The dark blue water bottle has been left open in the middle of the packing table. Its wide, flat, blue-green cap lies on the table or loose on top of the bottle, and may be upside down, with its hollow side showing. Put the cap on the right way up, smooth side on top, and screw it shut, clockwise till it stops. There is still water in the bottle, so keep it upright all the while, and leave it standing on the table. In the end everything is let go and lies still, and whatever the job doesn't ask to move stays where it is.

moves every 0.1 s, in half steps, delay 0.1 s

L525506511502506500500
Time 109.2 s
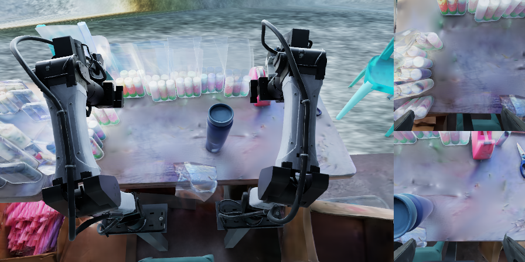C556 R551628374498589546600500503092 L428627370496588548600502504092

L552512521502514502500
L573514526504518501500
L578512524506516501500
L578512520508512501500
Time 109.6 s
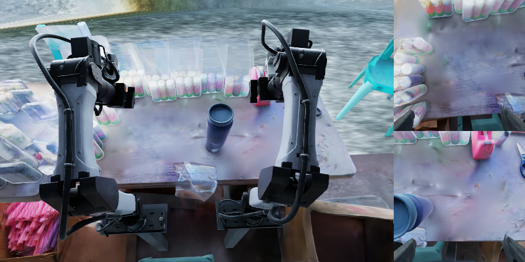C556 R551628374498589546600500503092 L439630374502588548600503491092

L553506513506506501500
L552502505508504499500
L560500504510506499500
L578504502510512497500
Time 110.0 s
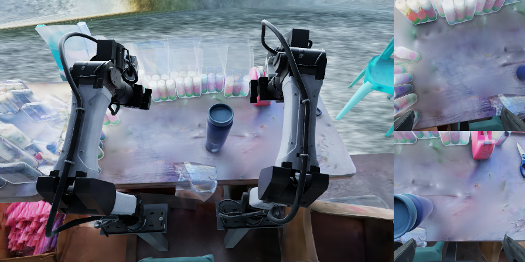C556 R551628374498589546600500503092 L450633376505587549598504482092

L554498501508506497500
L553498497508506497500
L561500494510508497500
L578504490510512497500
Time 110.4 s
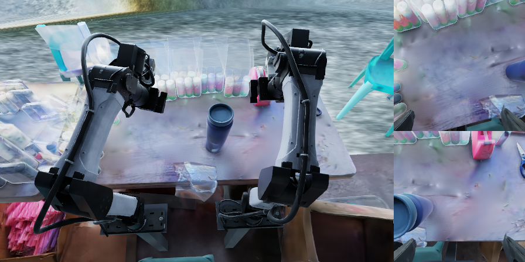C556 R551628374498589546600500503092 L462636376510586550596504474092

L554498491510506497500
L552496488511504495500
L559498483511506493500
L573500477511510493500
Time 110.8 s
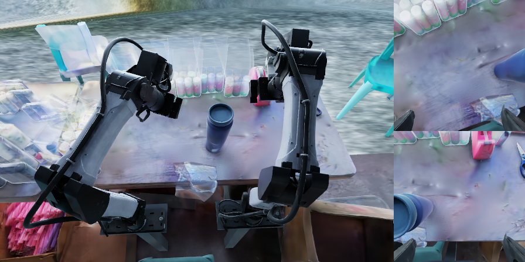C556 R551628374498589546600500503092 L473638374515585551594504465092

L550498484509506495500
L549496480509504493500
L557498477509506491500
L571500469509510491500
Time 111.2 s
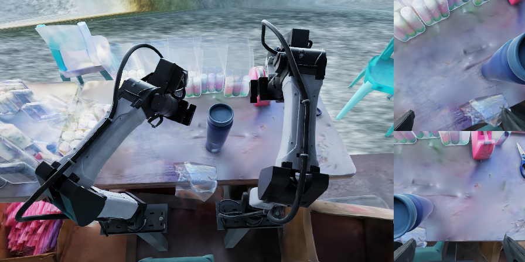C556 R551628374498589546600500503092 L484640370520583551591504458092

L549496478509506493500
L549498480509504493500
L555500481509504491500
L559504477507506491500
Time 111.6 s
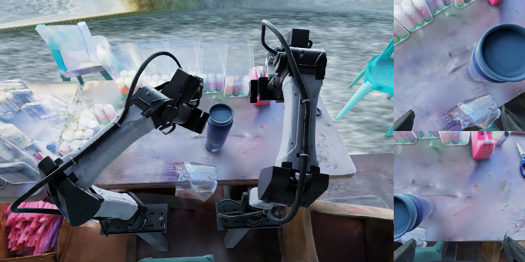C556 R551628374498589546600500504092 L495642366526581552587503451092

L551504482505504493500
L529502492503500494500
L526506501502500496500
L526508505
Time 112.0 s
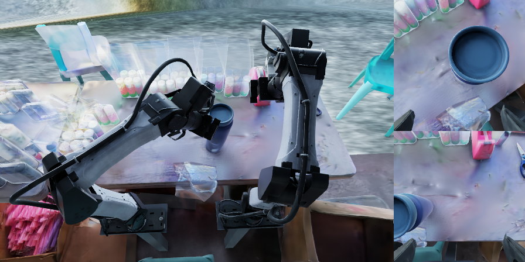C556 R551628374498589546600500504092 L501643363531579552585502448092

L530510506502500496500
L526508505
L522506505
L520506505502500498500
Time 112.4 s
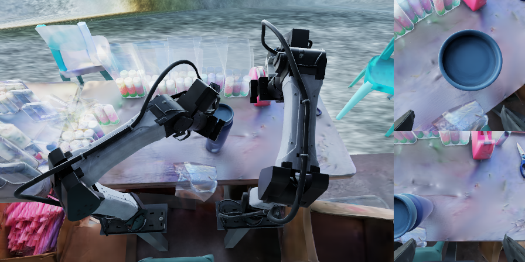C556 R551628374498589546600500504092 L505645364532579552584501446092

L522506505
L520504505
L518504504502500496500
L511500505
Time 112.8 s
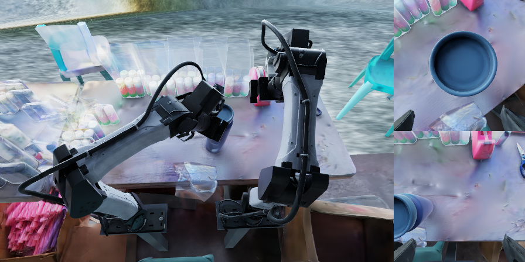C556 R551628374498589546600500504092 L508646364533579552584502445092

L508498503
L506498501
L506498503
L506498503
L506498501
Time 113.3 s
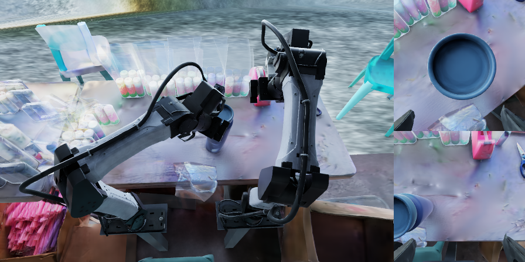C556 R551628374498589546600500504092 L509646365533578553584501445092

L504498501
hold
hold
hold
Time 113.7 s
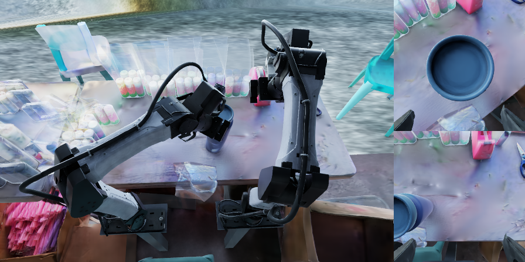C556 R551628374498589546600500504092 L509646364534578553584501446092

L509516509
L518532516
L521540527
L520538531
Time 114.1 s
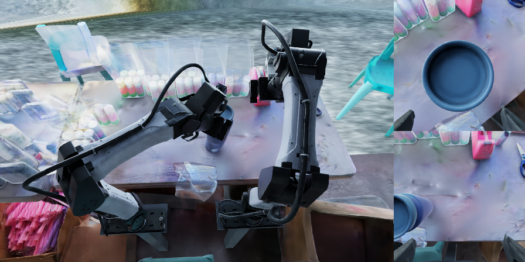C556 R551628374498589546600500504092 L512649367534577554584500446092

L513520524
L511508526
L510496530
L516492532
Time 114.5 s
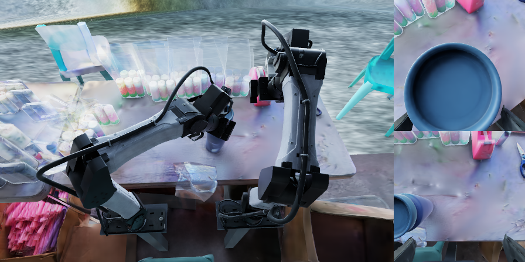C556 R551628374498589546600500504092 L514655370532579552585501447092

L517480528
L517472524503504494500
L517472524503504494500
L517474524502504496500
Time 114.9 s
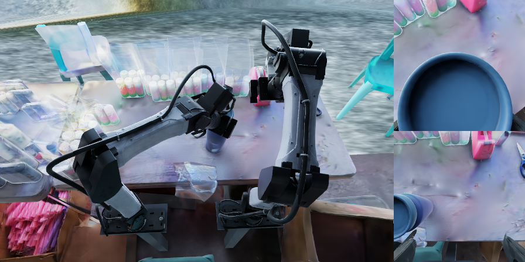C556 R551628374498589546600500504092 L516655373531579552585501447092

L515478524
L513478524502504496500
L510478519502504496500
L506480515502504496500
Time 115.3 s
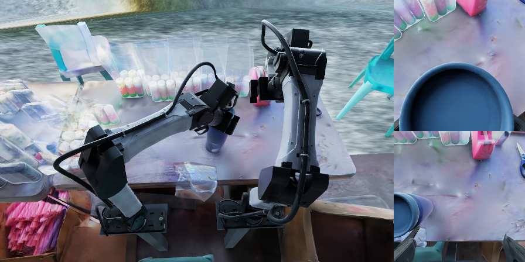C556 R551628374498589546600500504092 L518655375531579552585501447092

L507478511502504496500
L507478511502504496500
L507478511502504496500
L507478511502504496500
L503482506
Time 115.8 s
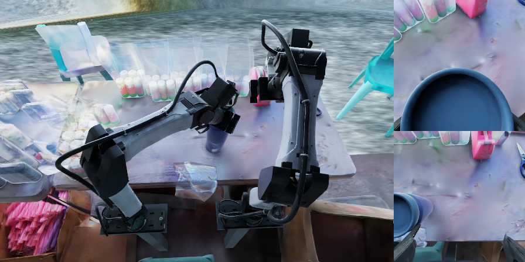C556 R551628374498589546600500504092 L518654377533578553585501447092

L502492502
hold
hold
hold
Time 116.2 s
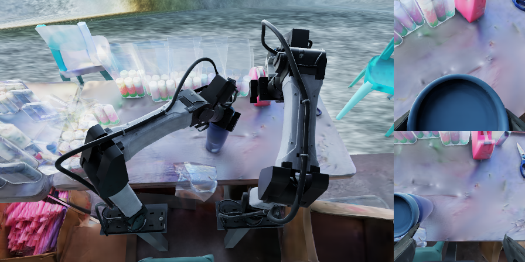C556 R551628374498589546600500504092 L518652377533578553584501446092

hold
L498500500500500500493
L498500500500500500493
L500500500500500500486
L500500500500500500493
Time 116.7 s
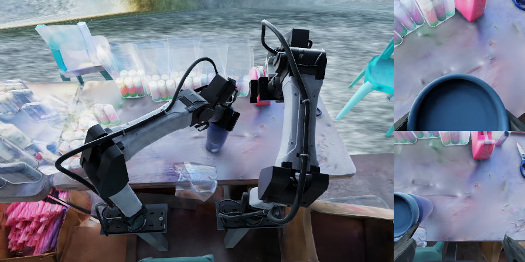C556 R551628374498589546600500504092 L518652377533578553584501446089

L500500500500500500486
L500500500500500500493
L500500500500500500493
L498484502499498496493
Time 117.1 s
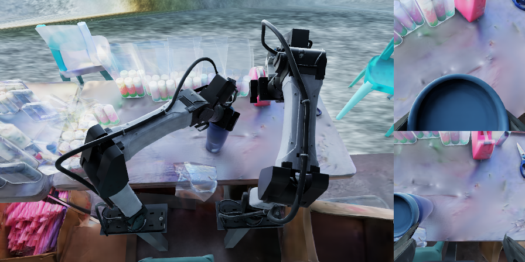C556 R551628374498589546600500504092 L518652377533578553584501446088

L497468506499496492490
L496452512496492483490
L495448511495488477490
L493458511491486473490
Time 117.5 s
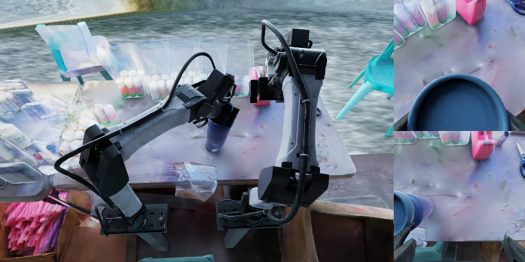C556 R551628374498589546600500504092 L517647379535577553585497448088

L493466507492486471490
L491468507492486469490
L491466505492486465490
L490466503493486463490
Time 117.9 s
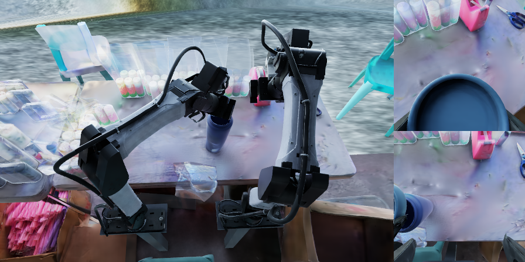C556 R551628374498589546600500504092 L516645383541575552588484455088

L488476498492486465490
L486488496488488468490
L484492496488488468490
L484490496488488468490
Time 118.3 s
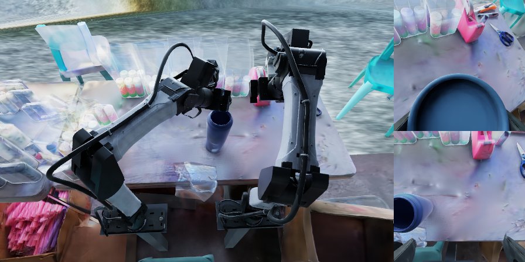C556 R551628374498589546600500504092 L514642385548569553587469462088

L483488492488488468490
L483486492488490466490
L483486492488490466490
R488504519507496505500 L483486492488490466490
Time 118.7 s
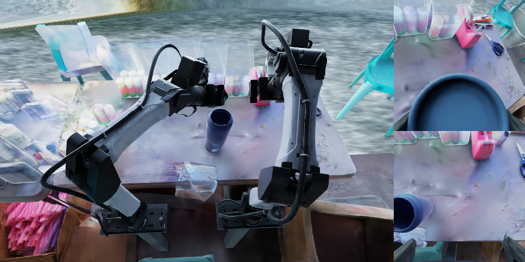C556 R551628374498589546600500504092 L511640387555564554584454469088

R475508537515492510500 L483488490488492468490
R457512553522486517500 L483488490488492468490
R440510557525480523500 L483488488488494468490
R443504537521482523500 L488490486491496475490
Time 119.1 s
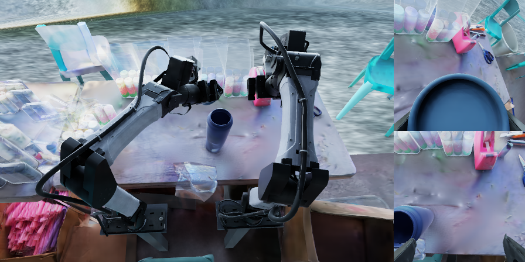C556 R548632384493584554600503508092 L508638389561557555577442476088

R435498534523480525500 L488488484491496475490
R426494539529478526500 L486486486491496473490
R438492524521482523500 L488490486491496477490
R433496518519478525500 L484490484491496475490
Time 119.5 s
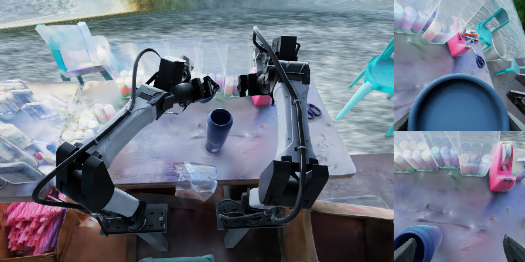C556 R540634391480575563598510519092 L505636389565552556571433480088

R428492525527474528500 L484490484491496473490
R412492523528468530500 L476486483490496468490
R408496512526466532500 L476484483488498468490
R407492502526464532500 L476484479488498466490
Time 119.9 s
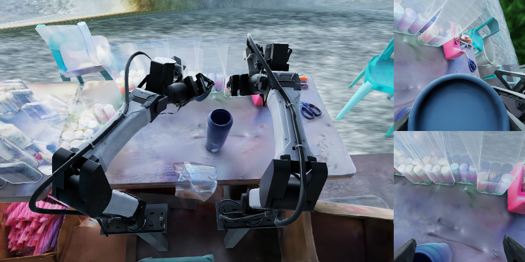C556 R530635398464561570593516533092 L501634390569545557562423484088

R408490492526462532500 L479486477488500466490
R408490482524460529500 L477486473486500466490
R409490474524458529500 L475486473486502466490
R412492463523456527500 L474486468488502464490
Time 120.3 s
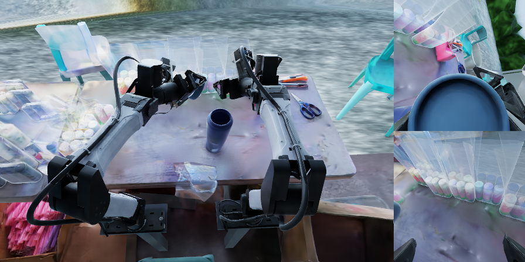C556 R518636400445544571583519552092 L496631390574535558550414489088

R415492455521456525500 L474486466488504464490
R417492443521454525500 L475490462486506466490
R419492437521454523500 L475490460484508466490
R425496426521452523500 L473492456484510466490
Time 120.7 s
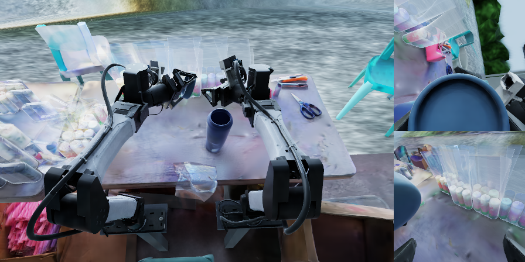C556 R506637395428527563568517571092 L490628388578524558535407491088

R430498420520452521500 L472492452486510466490
R435502411518452518500 L471494446486512466490
R437502405518450516500 L469496442484514466490
R445500406516454514500 L472502438482516469490
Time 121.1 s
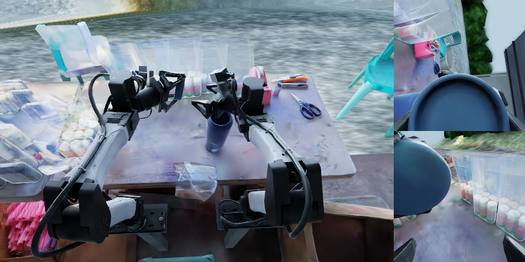C556 R497638385413512549550510586092 L483625384581512557519402493088

R452498415513458510500 L480506439481518473490
R461496426511464507500 L487508444485518478490
R471492444509474507500 L494508453488514482490
R474488454505480505500 L497512459488512486490
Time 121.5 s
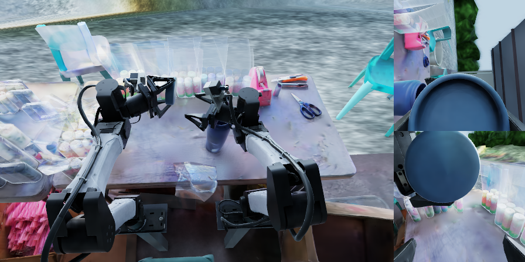C556 R491639375406505534534504594092 L479624378585504552508400496088

R474484464503482504500 L497512463489510489490
R476480469505484505500 L496512467491508491490
R479480475503486504500 L498512469491508493490
R481484477502488502500 L500512472493508493490
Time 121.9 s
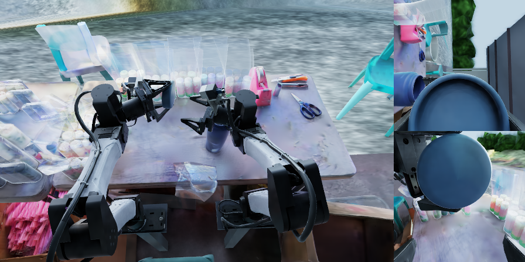C556 R487637371404503528528503596092 L477624375587502550503400499088

R482484480502490502500 L499510474495508495490
R482482480504490502500 L499512474493506495490
R482480482506490503500 L499512476495506495490
R488480484506492503500 L501514478495504495490
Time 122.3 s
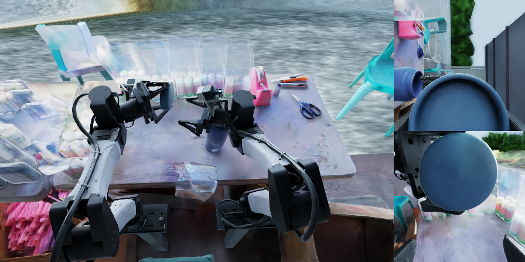C556 R485637369403503524525503597092 L476624373588501548502400500088

R491480489504494502500 L502514482495504495490
R495482491504496502500 L502512484494504497490
R495480491504496502500 L502510486
R495482491504496502500 L504510486
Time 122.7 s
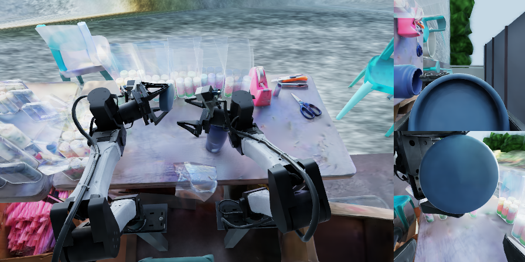C556 R484637369403502524524502597092 L476624373588501548501400501088

R495480491504496502500 L504510488
R497482494504496502500 L503510490
R497482496 L503508494
R498486498 L502504496
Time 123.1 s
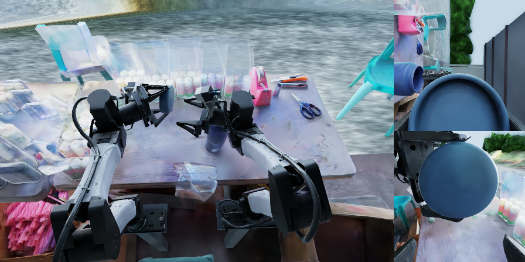C556 R484636368403502523523502597092 L476625371588501547500400502088

R498488500
R500494500
hold
hold
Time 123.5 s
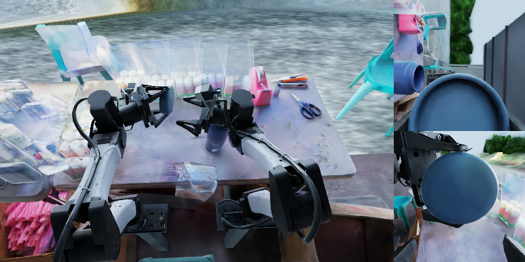C556 R484635368402501522522501598092 L477625371588501547500400502088

hold
R483500504
R469500506
R458502513
R459508523496506499500
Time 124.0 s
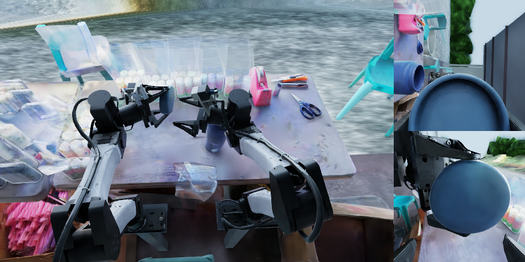C556 R479633366402500518518499598092 L477626371588501547500400502088

R464502526494508499500
R468492526494510499500
R475480521496508498500
R484472514
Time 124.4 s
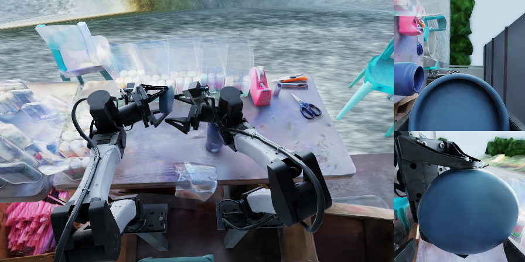C556 R474631369402500521521501598092 L476625371588501548500400502088

R491468509
R495464505
R498472502
R500488502 L500504502
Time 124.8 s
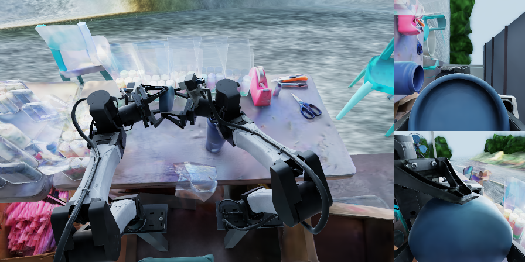C556 R473625370402501521521501598092 L476625371588501547500400502088

L499504504
R499506504 L499504504
R499506504 L499502504
R500506502
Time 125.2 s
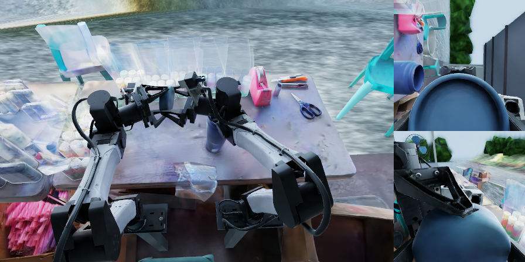C556 R473625370402501522522501598092 L476625371588501547500400502088

R500504502
hold
hold
hold
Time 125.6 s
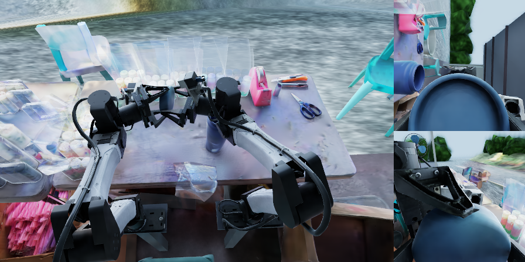C556 R473625370402501522522501598092 L476626371589501547500400503088

R500502500500500500494 L498498500502498500504
R500502500500500500494
R498502498500498500488
R498502498500498500494
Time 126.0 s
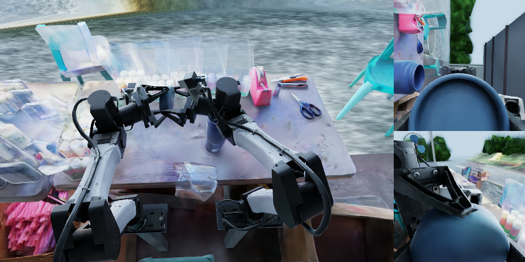C556 R473625370403501523523501597088 L477626371589501546500400503089

R500502498500498500488
R498502498500498500494
R498502498500498500494
R500502498500498500494 L500500500500498500514
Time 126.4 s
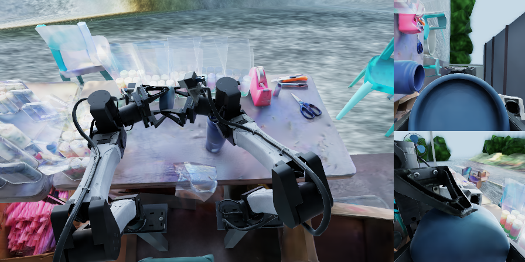C556 R473625370403501523523501597088 L476626371589501547500400503089

R500502500500498500504
hold
hold
hold
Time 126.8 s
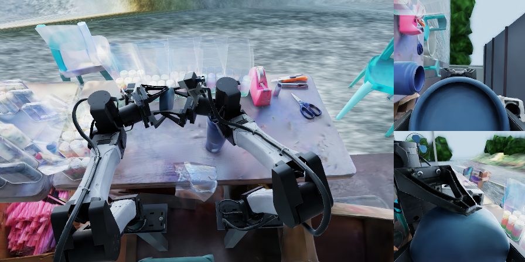C556 R473625370402501521521501598088 L476626371588501548500400502091

R499502504
R499502504 L476502501508504503500
R499502504 L451506504515506508500
R501502504 L448518528527510513500
R501502504 L464526548538518519500
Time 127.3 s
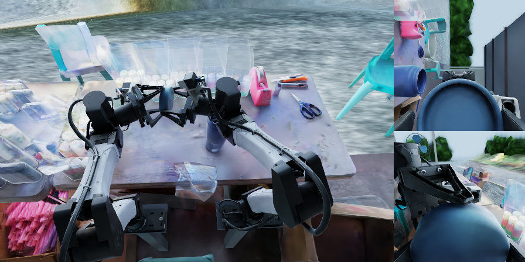C556 R473626370402501521521501598088 L471626373588500548503400495091

R499496506501502492500 L484534564542518521500
R496486503506498485500 L490542575540514519500
R494470499514496488500 L494534564534508516500
R495464493520492482500 L501528557538508517500
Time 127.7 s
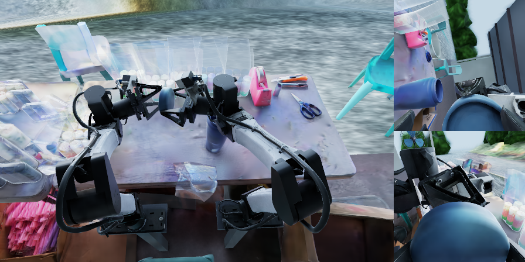C556 R472626372403509522522502597088 L468635384591501541510403480091

R496476487515488474500 L511526556546512518500
R495472489519488474500 L511528554542512515500
R500468482525484475500 L516544548538510515500
R505480474522482471500 L521550543542512515500
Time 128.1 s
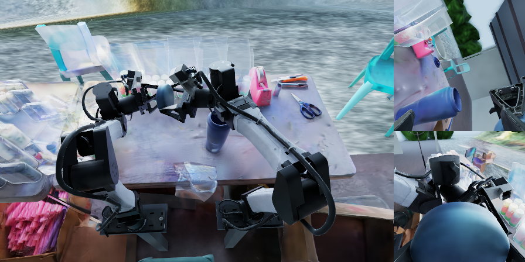C556 R472623369404524517517499598088 L470642392593500537516409461091

R507482477523482475500 L521544539538510515500
R511482475527482475500 L523552523539510513500
R520490470524484471500 L529556508544510516500
R519494474522486473500 L528558500537508513500
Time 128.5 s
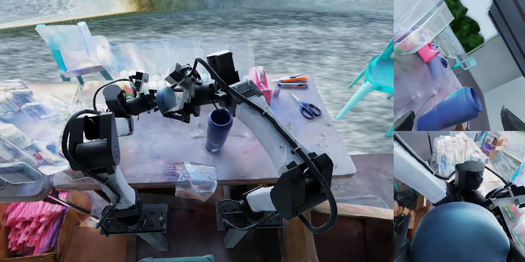C556 R475622363409539510508494600088 L474650395595500532519420443091

R521494478524486473500 L531566480535508512500
R527502479520486472500 L531568462535508512500
R529506478518488470500 L534572452533506512500
R520504488517490480500 L524552471525504509500
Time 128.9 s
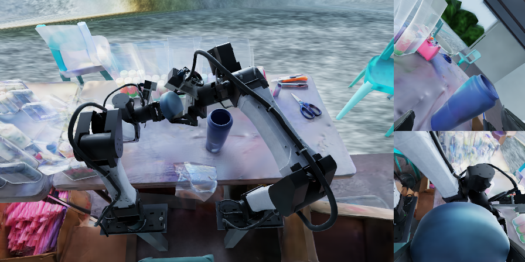C556 R480621358415553506499487599088 L480659389596500527520432429091

R522506489517490480500 L520546466525504509500
R529512479511488475500 L522546456529504510500
R536512474510486471500 L528554439531506512500
R524506485511488479500 L522544456525504509500
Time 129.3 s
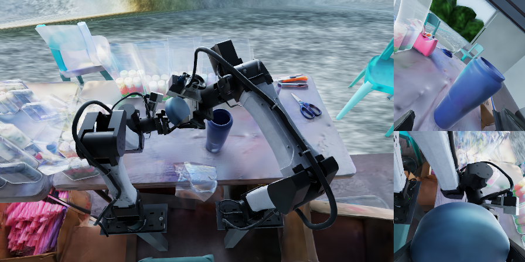C556 R485622354422563504492484598088 L484666381597501525521442421091

R528508489513486477500 L520540456529504510500
R536514484511486473500 L521542448533504510500
R538514485512484471500 L524548441533506510500
R546520506516484466500 L527554449539508513500
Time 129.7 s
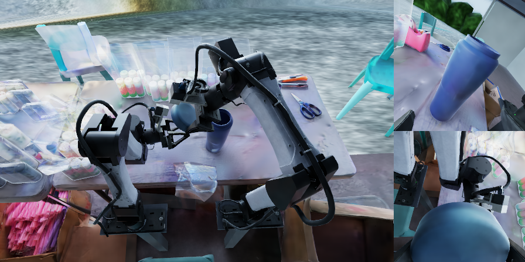C556 R490623350431572502483482597088 L488672371598502522521456412091

R553530525519482460500 L527560461544510516500
R556542550519482458500 L528566489548512516500
R557546562521486460500 L525564511549512514500
R551542559518488466500 L521556527545510512500
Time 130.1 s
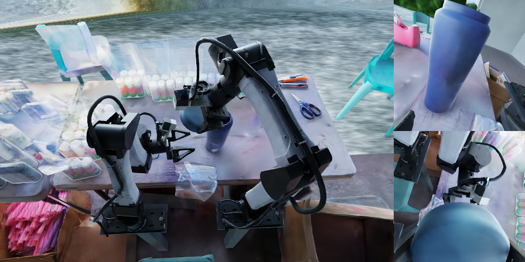C556 R497628356446584503471478593088 L492682367598506516517473405091

R546534548514490470500 L516542530539508507500
R539526539511492475500 L511534526530508506500
R534522531507494479500 L509528521522506505500
R531520524502494482500 L508522519520506503500
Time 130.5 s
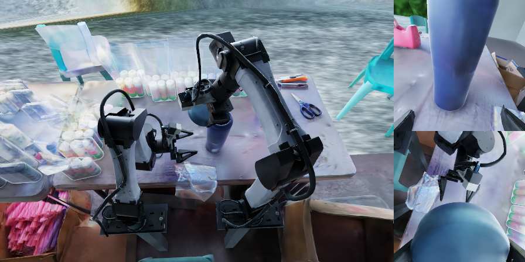C556 R502632363457590507463475590088 L494687371599507515516488402091

R528516520502496486500 L508520515516506502500
R524516515502498488500 L506520513512506502500
R521514513499498490500 L507516511510506501500
R521514511497500490500 L507518511508506501500
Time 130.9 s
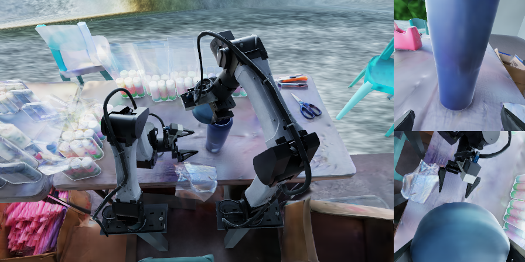C556 R505633366462592509460475588088 L495689373599508514515495401091

R521514513497500490500 L507518509506506501500
R519512510499500492500 L507516507506506501500
R515508506499500494500 L505512505504506501500
R512508502 L504510502
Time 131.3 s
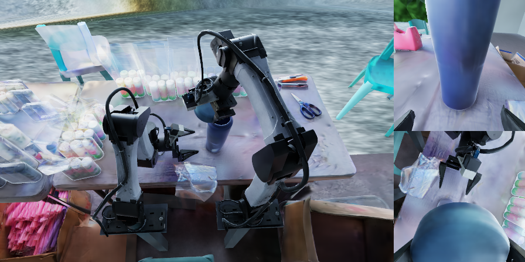C556 R506635368465593510458475587088 L495691373599508514514497401091

R510506499 L504508502
R510506499 L504508502
R508506499494502497500 L504508502
R508506499494502497500 L502506500
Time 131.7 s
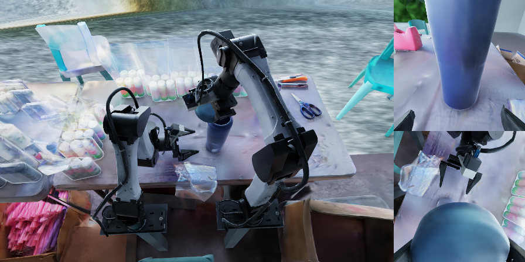C556 R506635368465593510458475587088 L495691374599508513513498401091

R506504501 L502504498
R504502501
hold
hold
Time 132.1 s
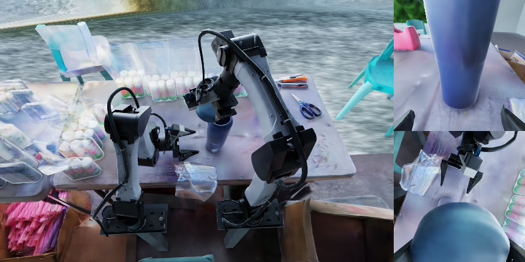C556 R507635368466594509458477588088 L496692374599508512512498401091

hold
hold
R515510512503498494500 L528500504500502500500
R529518526504496486500 L556500507500506500500
R548530538505492476500 L569500509
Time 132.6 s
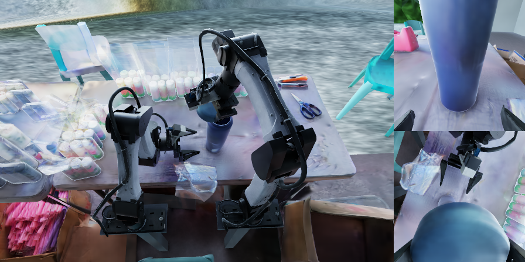C556 R509636369468594509458477588088 L500692373599507507507500400091

R558536548504490468500 L563500514496500501500
R551528539506490472500 L542500517494496501500
R550524535505488474500 L532500520494494501500
R549520530505488476500 L526502517494494501500
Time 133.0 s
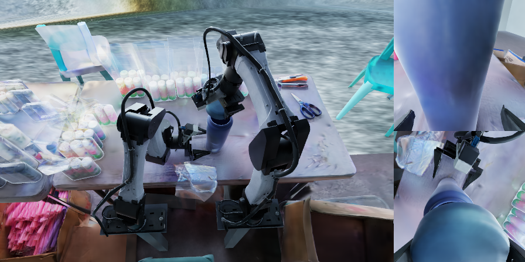C556 R517641376481598509452483586088 L509692374600507503503501400091

R547518528503488476500 L525504513494494501500
R541518525503490478500 L521504513494494501500
R526510517504492486500 L512504514494494501500
R523508513502494488500 L508502513494494501500
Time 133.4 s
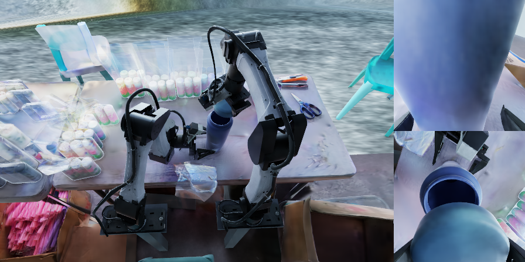C556 R523644379490599508446488584088 L513692374600508502502501400091

R521508511501494490500 L507502511494494501500
R521510513501494490500 L509502509494494501500
R521508513501494490500 L509502509496494501500
R519508510499496490500 L507502511496494501500
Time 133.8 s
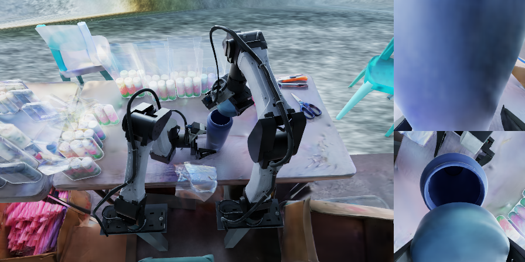C556 R526645381494599508444490582088 L515692374600508502502500400091

R519508512499496490500 L507502511496494501500
R519508512501496490500 L507502511496496499500
R513506510501496492500 L505502511496496499500
R509504505 L501502510496494499500
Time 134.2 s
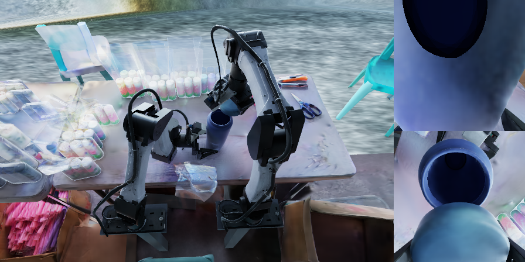C556 R529646382498600508442492581088 L516692374600508501501499400091

R505502505 L501498508496494499500
R503502504 L501498508498494500500
R501500504 L501498508498494500500
L499498508
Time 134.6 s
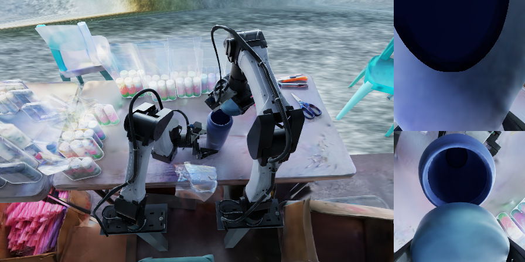C556 R529646383499600508442493581088 L516692375600508502503499400091

L499500504
hold
hold
hold
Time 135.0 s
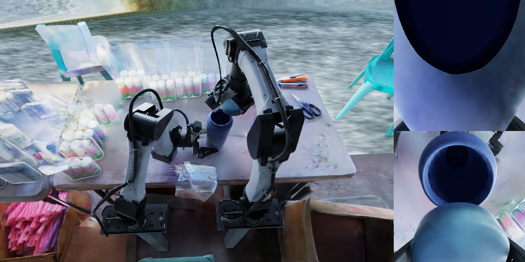C556 R529646383499600508442493581088 L516692376600508504504498400091

hold
L498500498500502502460
L498500498500502502460
L500500498500500500460
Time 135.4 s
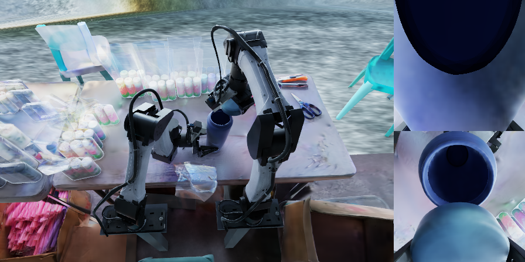C556 R529646383499600508442493581088 L516692376600508504504498400078

L500498500500500500460
L498500498500502500460
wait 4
R479502487498500502500
R459502473494500501500
R450506465492502501500
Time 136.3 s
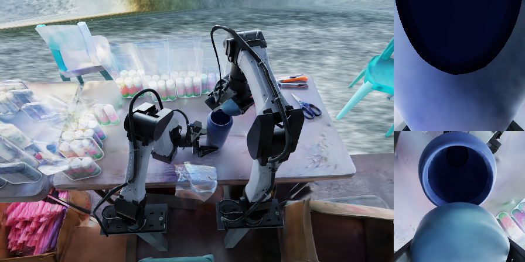C556 R527646382499600508440493580088 L516692376600508504504498400078

R450508463492504501500
R462512465492506499500
R470516464490508499500
R482518469490508499500
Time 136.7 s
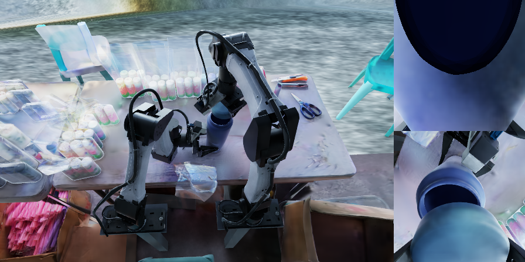C556 R519648379499600505439495579088 L516692376600508504504498400078

R489520474488508496500
R495522479490506497500
R498526482490504497500
R500528484492504497500
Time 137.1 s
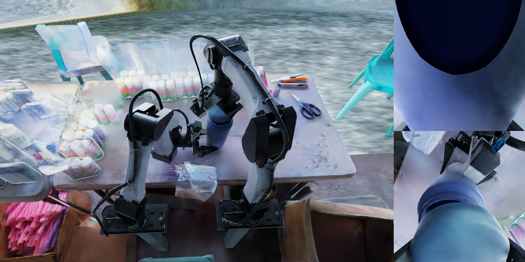C556 R518650377500600502441499580088 L516692375600508503503498400079

R502528486494504499500
R499522490
R501520490
R503522494
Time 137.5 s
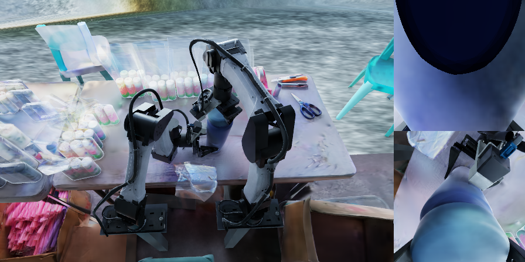C556 R518652375500600499441501581088 L516692375600508503503498400079

R501526496
R500520500
R500510500
R500510500
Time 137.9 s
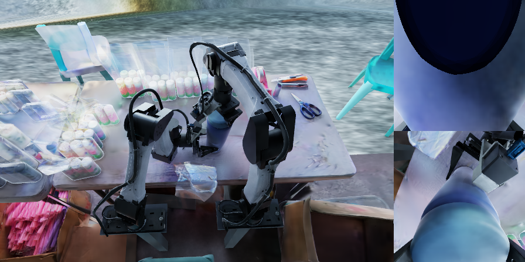C556 R518654375501600498441502581088 L516692375600508503503498400079

R500510500
R500510500
R500510500
R500510500
R500510500
R500510500500510498500
R500514500500516498500
R500516500500530498500
R500518500498538498500
R500520500498554498500
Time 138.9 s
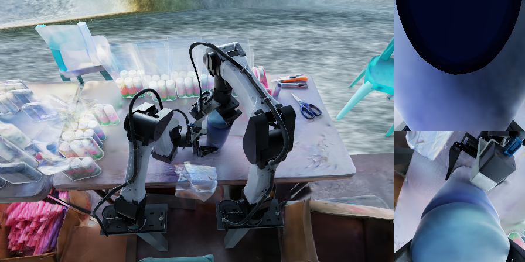C556 R518654375501600498449502586088 L516692375600508503503498400079

R500524500498566498500
R500526500498576498500
R500500500500500500500
R500500500500500500500 L503500506500494502490
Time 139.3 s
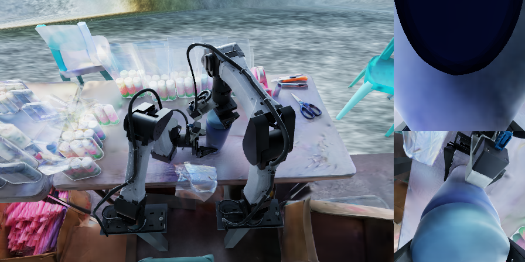C556 R517654374502600498458503591088 L515692374600507500500497400079

L505500511502492502490
L505500511502492502490
L505500511502492500490
L503500508502494500490
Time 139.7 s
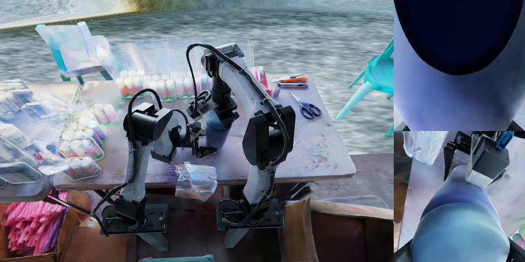C556 R517654374502600498457503590088 L515692374600508501501497400079

R500500502500486502500 L503500508
R498504502500470502500 L503500508
R498506502500456502500 L501500508
R496512499498448502500 L501500504
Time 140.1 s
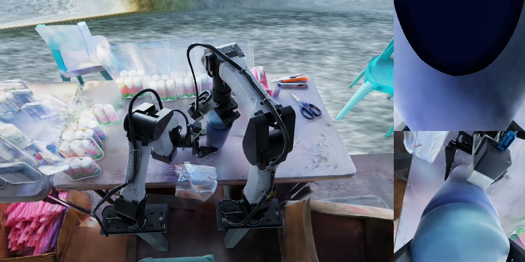C556 R518654374503600499449503586088 L516692375600508503503498400079

R496516498496446501500
R496518498494444499500
R497524496492460499500
R497528496490476497500
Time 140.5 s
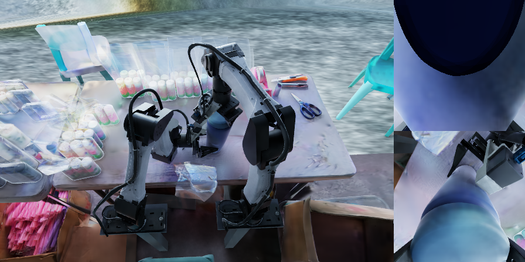C556 R518654375503600499431503572088 L516692375600508503504498400079

R497526496490486497500
R497530496492492497500
R497530496492494497500
R499532494490494497500
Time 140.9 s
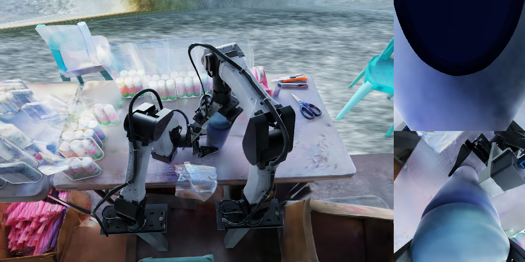C556 R518654375503600499429503570088 L516692375600508503504498400079

R500500500500500500500
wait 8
R500506500
R500510500
R500514498
R500516498498506502500
R499518496496514501500
R499520494494526503500
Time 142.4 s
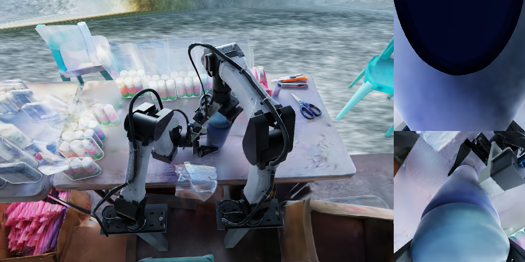C556 R518654376504600500429502571088 L516692376600508504504497400079

R497522492492536503500
R497524492491552505500
R497526492491566507500
R497528492491574507500
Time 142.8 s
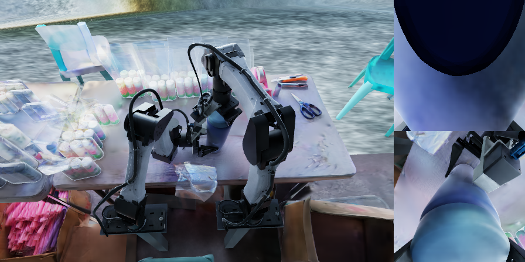C556 R518655376503600501444501583088 L516692376600508504504497400079

R497530492491580505500
R499530490491582505500
R500528488493582505500
R500530488493582505500
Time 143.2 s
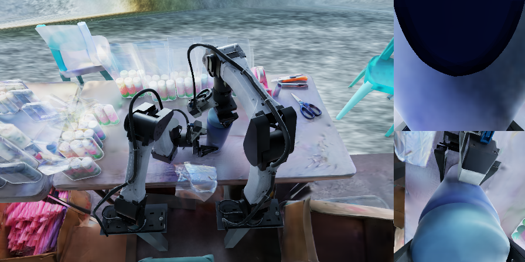C556 R518655376501600502478498597088 L516692376600508504504497400079

R500532488491582505500
R500530488491582505500
R499532490490584503500
R499530490490584503500
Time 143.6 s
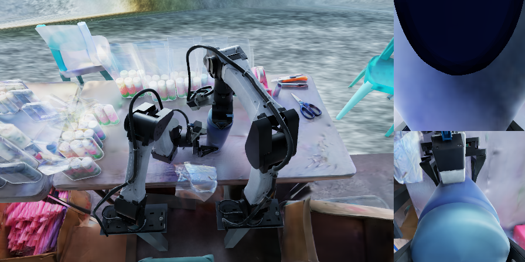C556 R518655375501600504514496599088 L516692376600508504504498400079

R499534492488586502500
R499534492484584502500
R499528492478582501500
R499524492474580499500
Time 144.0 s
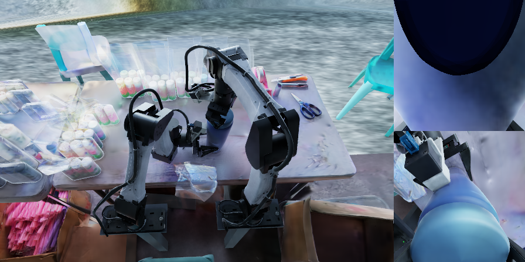C556 R517655375501600503548497588088 L516692376600508504504498400079

R499528492480580499500
R499530492490584501500
R499528490496584499500
R500500500500500500500
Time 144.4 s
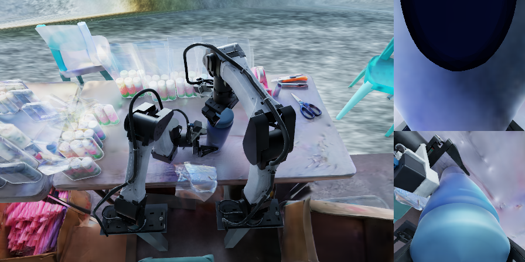C556 R517655374503600499567498574088 L516692375600508502502498400079

R500500500500500500500
L499500506
hold
hold
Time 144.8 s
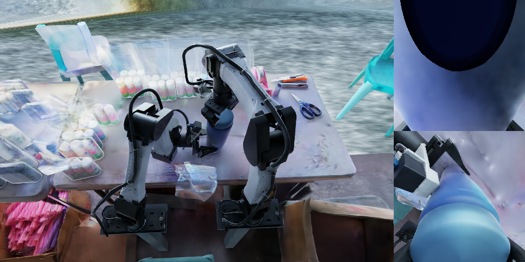C556 R517655374503600499567498574088 L516692375600508502502498400079

R500500502500502500514
hold
hold
hold
hold
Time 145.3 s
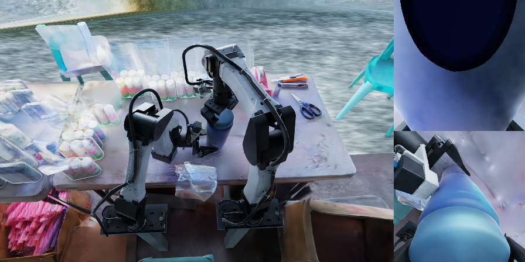C556 R517655375503600499568499574091 L516692375600508502502499400079

hold
R502482500501498504500
R502466500499498506500
R502448500507496507500
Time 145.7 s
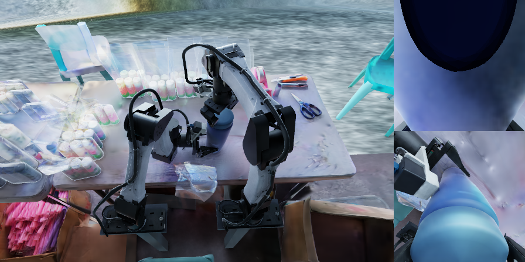C556 R517653375501600500568499573091 L516692375600508503503499400079

R504440501517496508500
R507438491521496509500
R511434475523496509500
R513432463523496509500 L500500500498500500514
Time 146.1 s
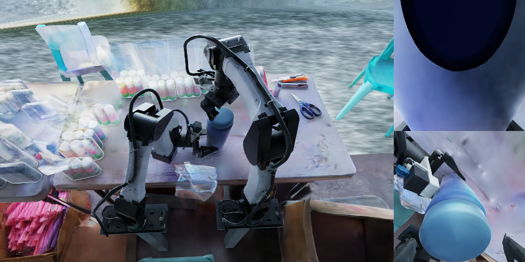C556 R517646376498600509569495573091 L516692375600508503503499400079

R515436458521496509500 L500500500498500500514
R516450456517496506500 L500500500498500502512
R516460454513496506500 L501498496
R516474452508496503500 L471494492500500498500
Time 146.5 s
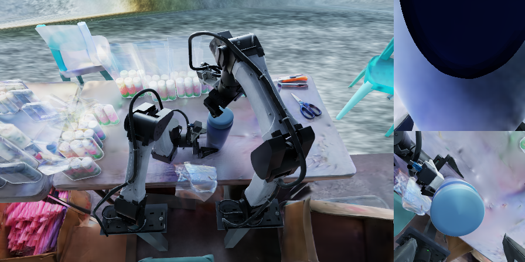C556 R518636372493597521569489571091 L516693376599509505506497400091

R516486454504496501500 L447490491502498498500
R515494460 L439490492502498498500
R513500463498496500500 L446484493504500497500
R512502465 L457480488506502497500
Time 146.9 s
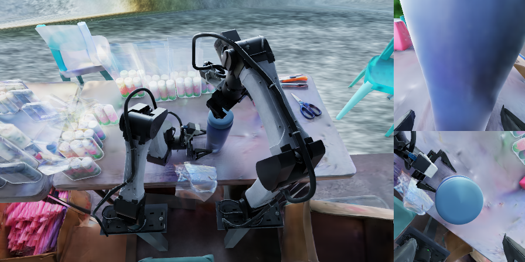C556 R519633369492596525569487571091 L507695376599510510511495401091

R512502465498496500500 L464482485506504497500
R510500469 L469480488506504497500
R510502471 L477482491506506497500
R510504473 L481482492506506497500
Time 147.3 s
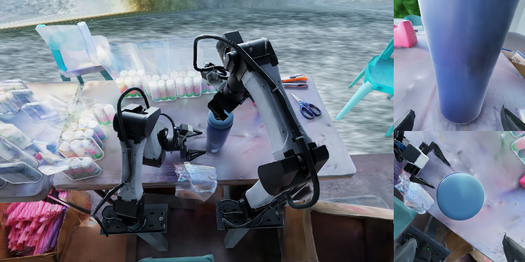C556 R520632367491596527569487571091 L502694375599510512513496401091

R510506473496494499500 L483482492504504497500
R510506471 L481484490504504497500
R508504471 L481484490504504497500
R508504473 L483484492504504497500
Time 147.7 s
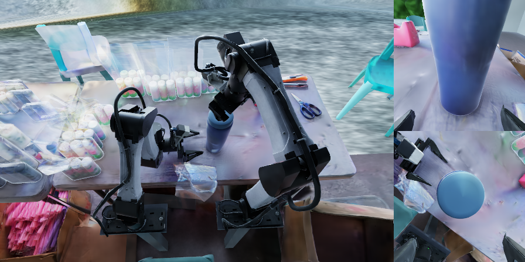C556 R521632366491596527569486571091 L499694374599510513514495401091

R507506475 L489482493506506497500
R507506475 L495482495506506497500
R505506474 L497482496506506497500
R505506474 L497484496504506499500
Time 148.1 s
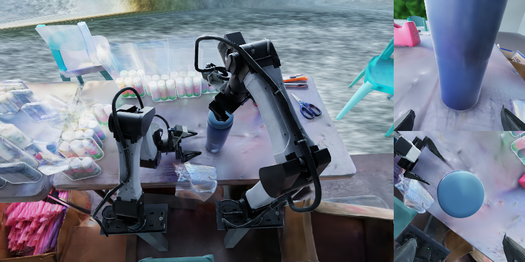C556 R521632365491596526569487571091 L498694374599509513514496401091

R504502482 L497484496504506499500
R501502490 L499484496506506497500
R501504496 L499488496504504497500
R500504498 L501496496
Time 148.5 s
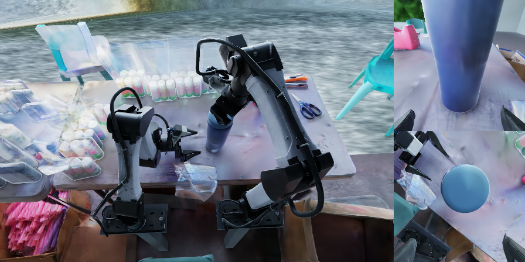C556 R521632363491596525568488573091 L498692373599508512512500401091

hold
hold
hold
hold
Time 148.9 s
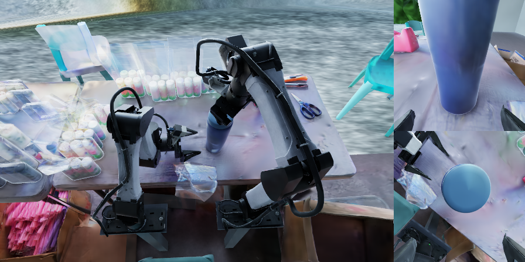C556 R521633363491596525568488573091 L498692373599507511511499401091

hold
L500504500
L500504500
L500504500
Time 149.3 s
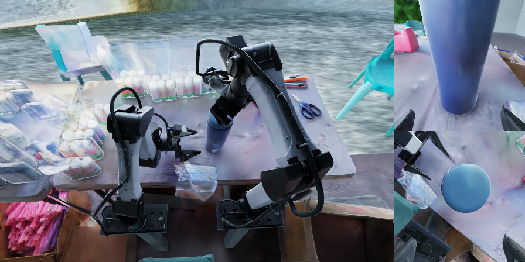C556 R521633363491596525568488573091 L498691373599507511511498401091

L500504500
L500504500
L500504500
L500504500
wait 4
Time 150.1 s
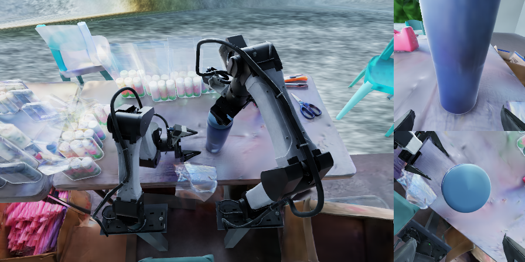C556 R521633363491596525568488573091 L497692373599507511511498401091

hold
hold
hold
hold
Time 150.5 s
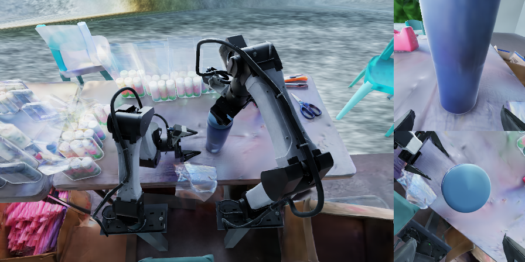C556 R521633363491596525568488573091 L497692373599507511511498401091

done
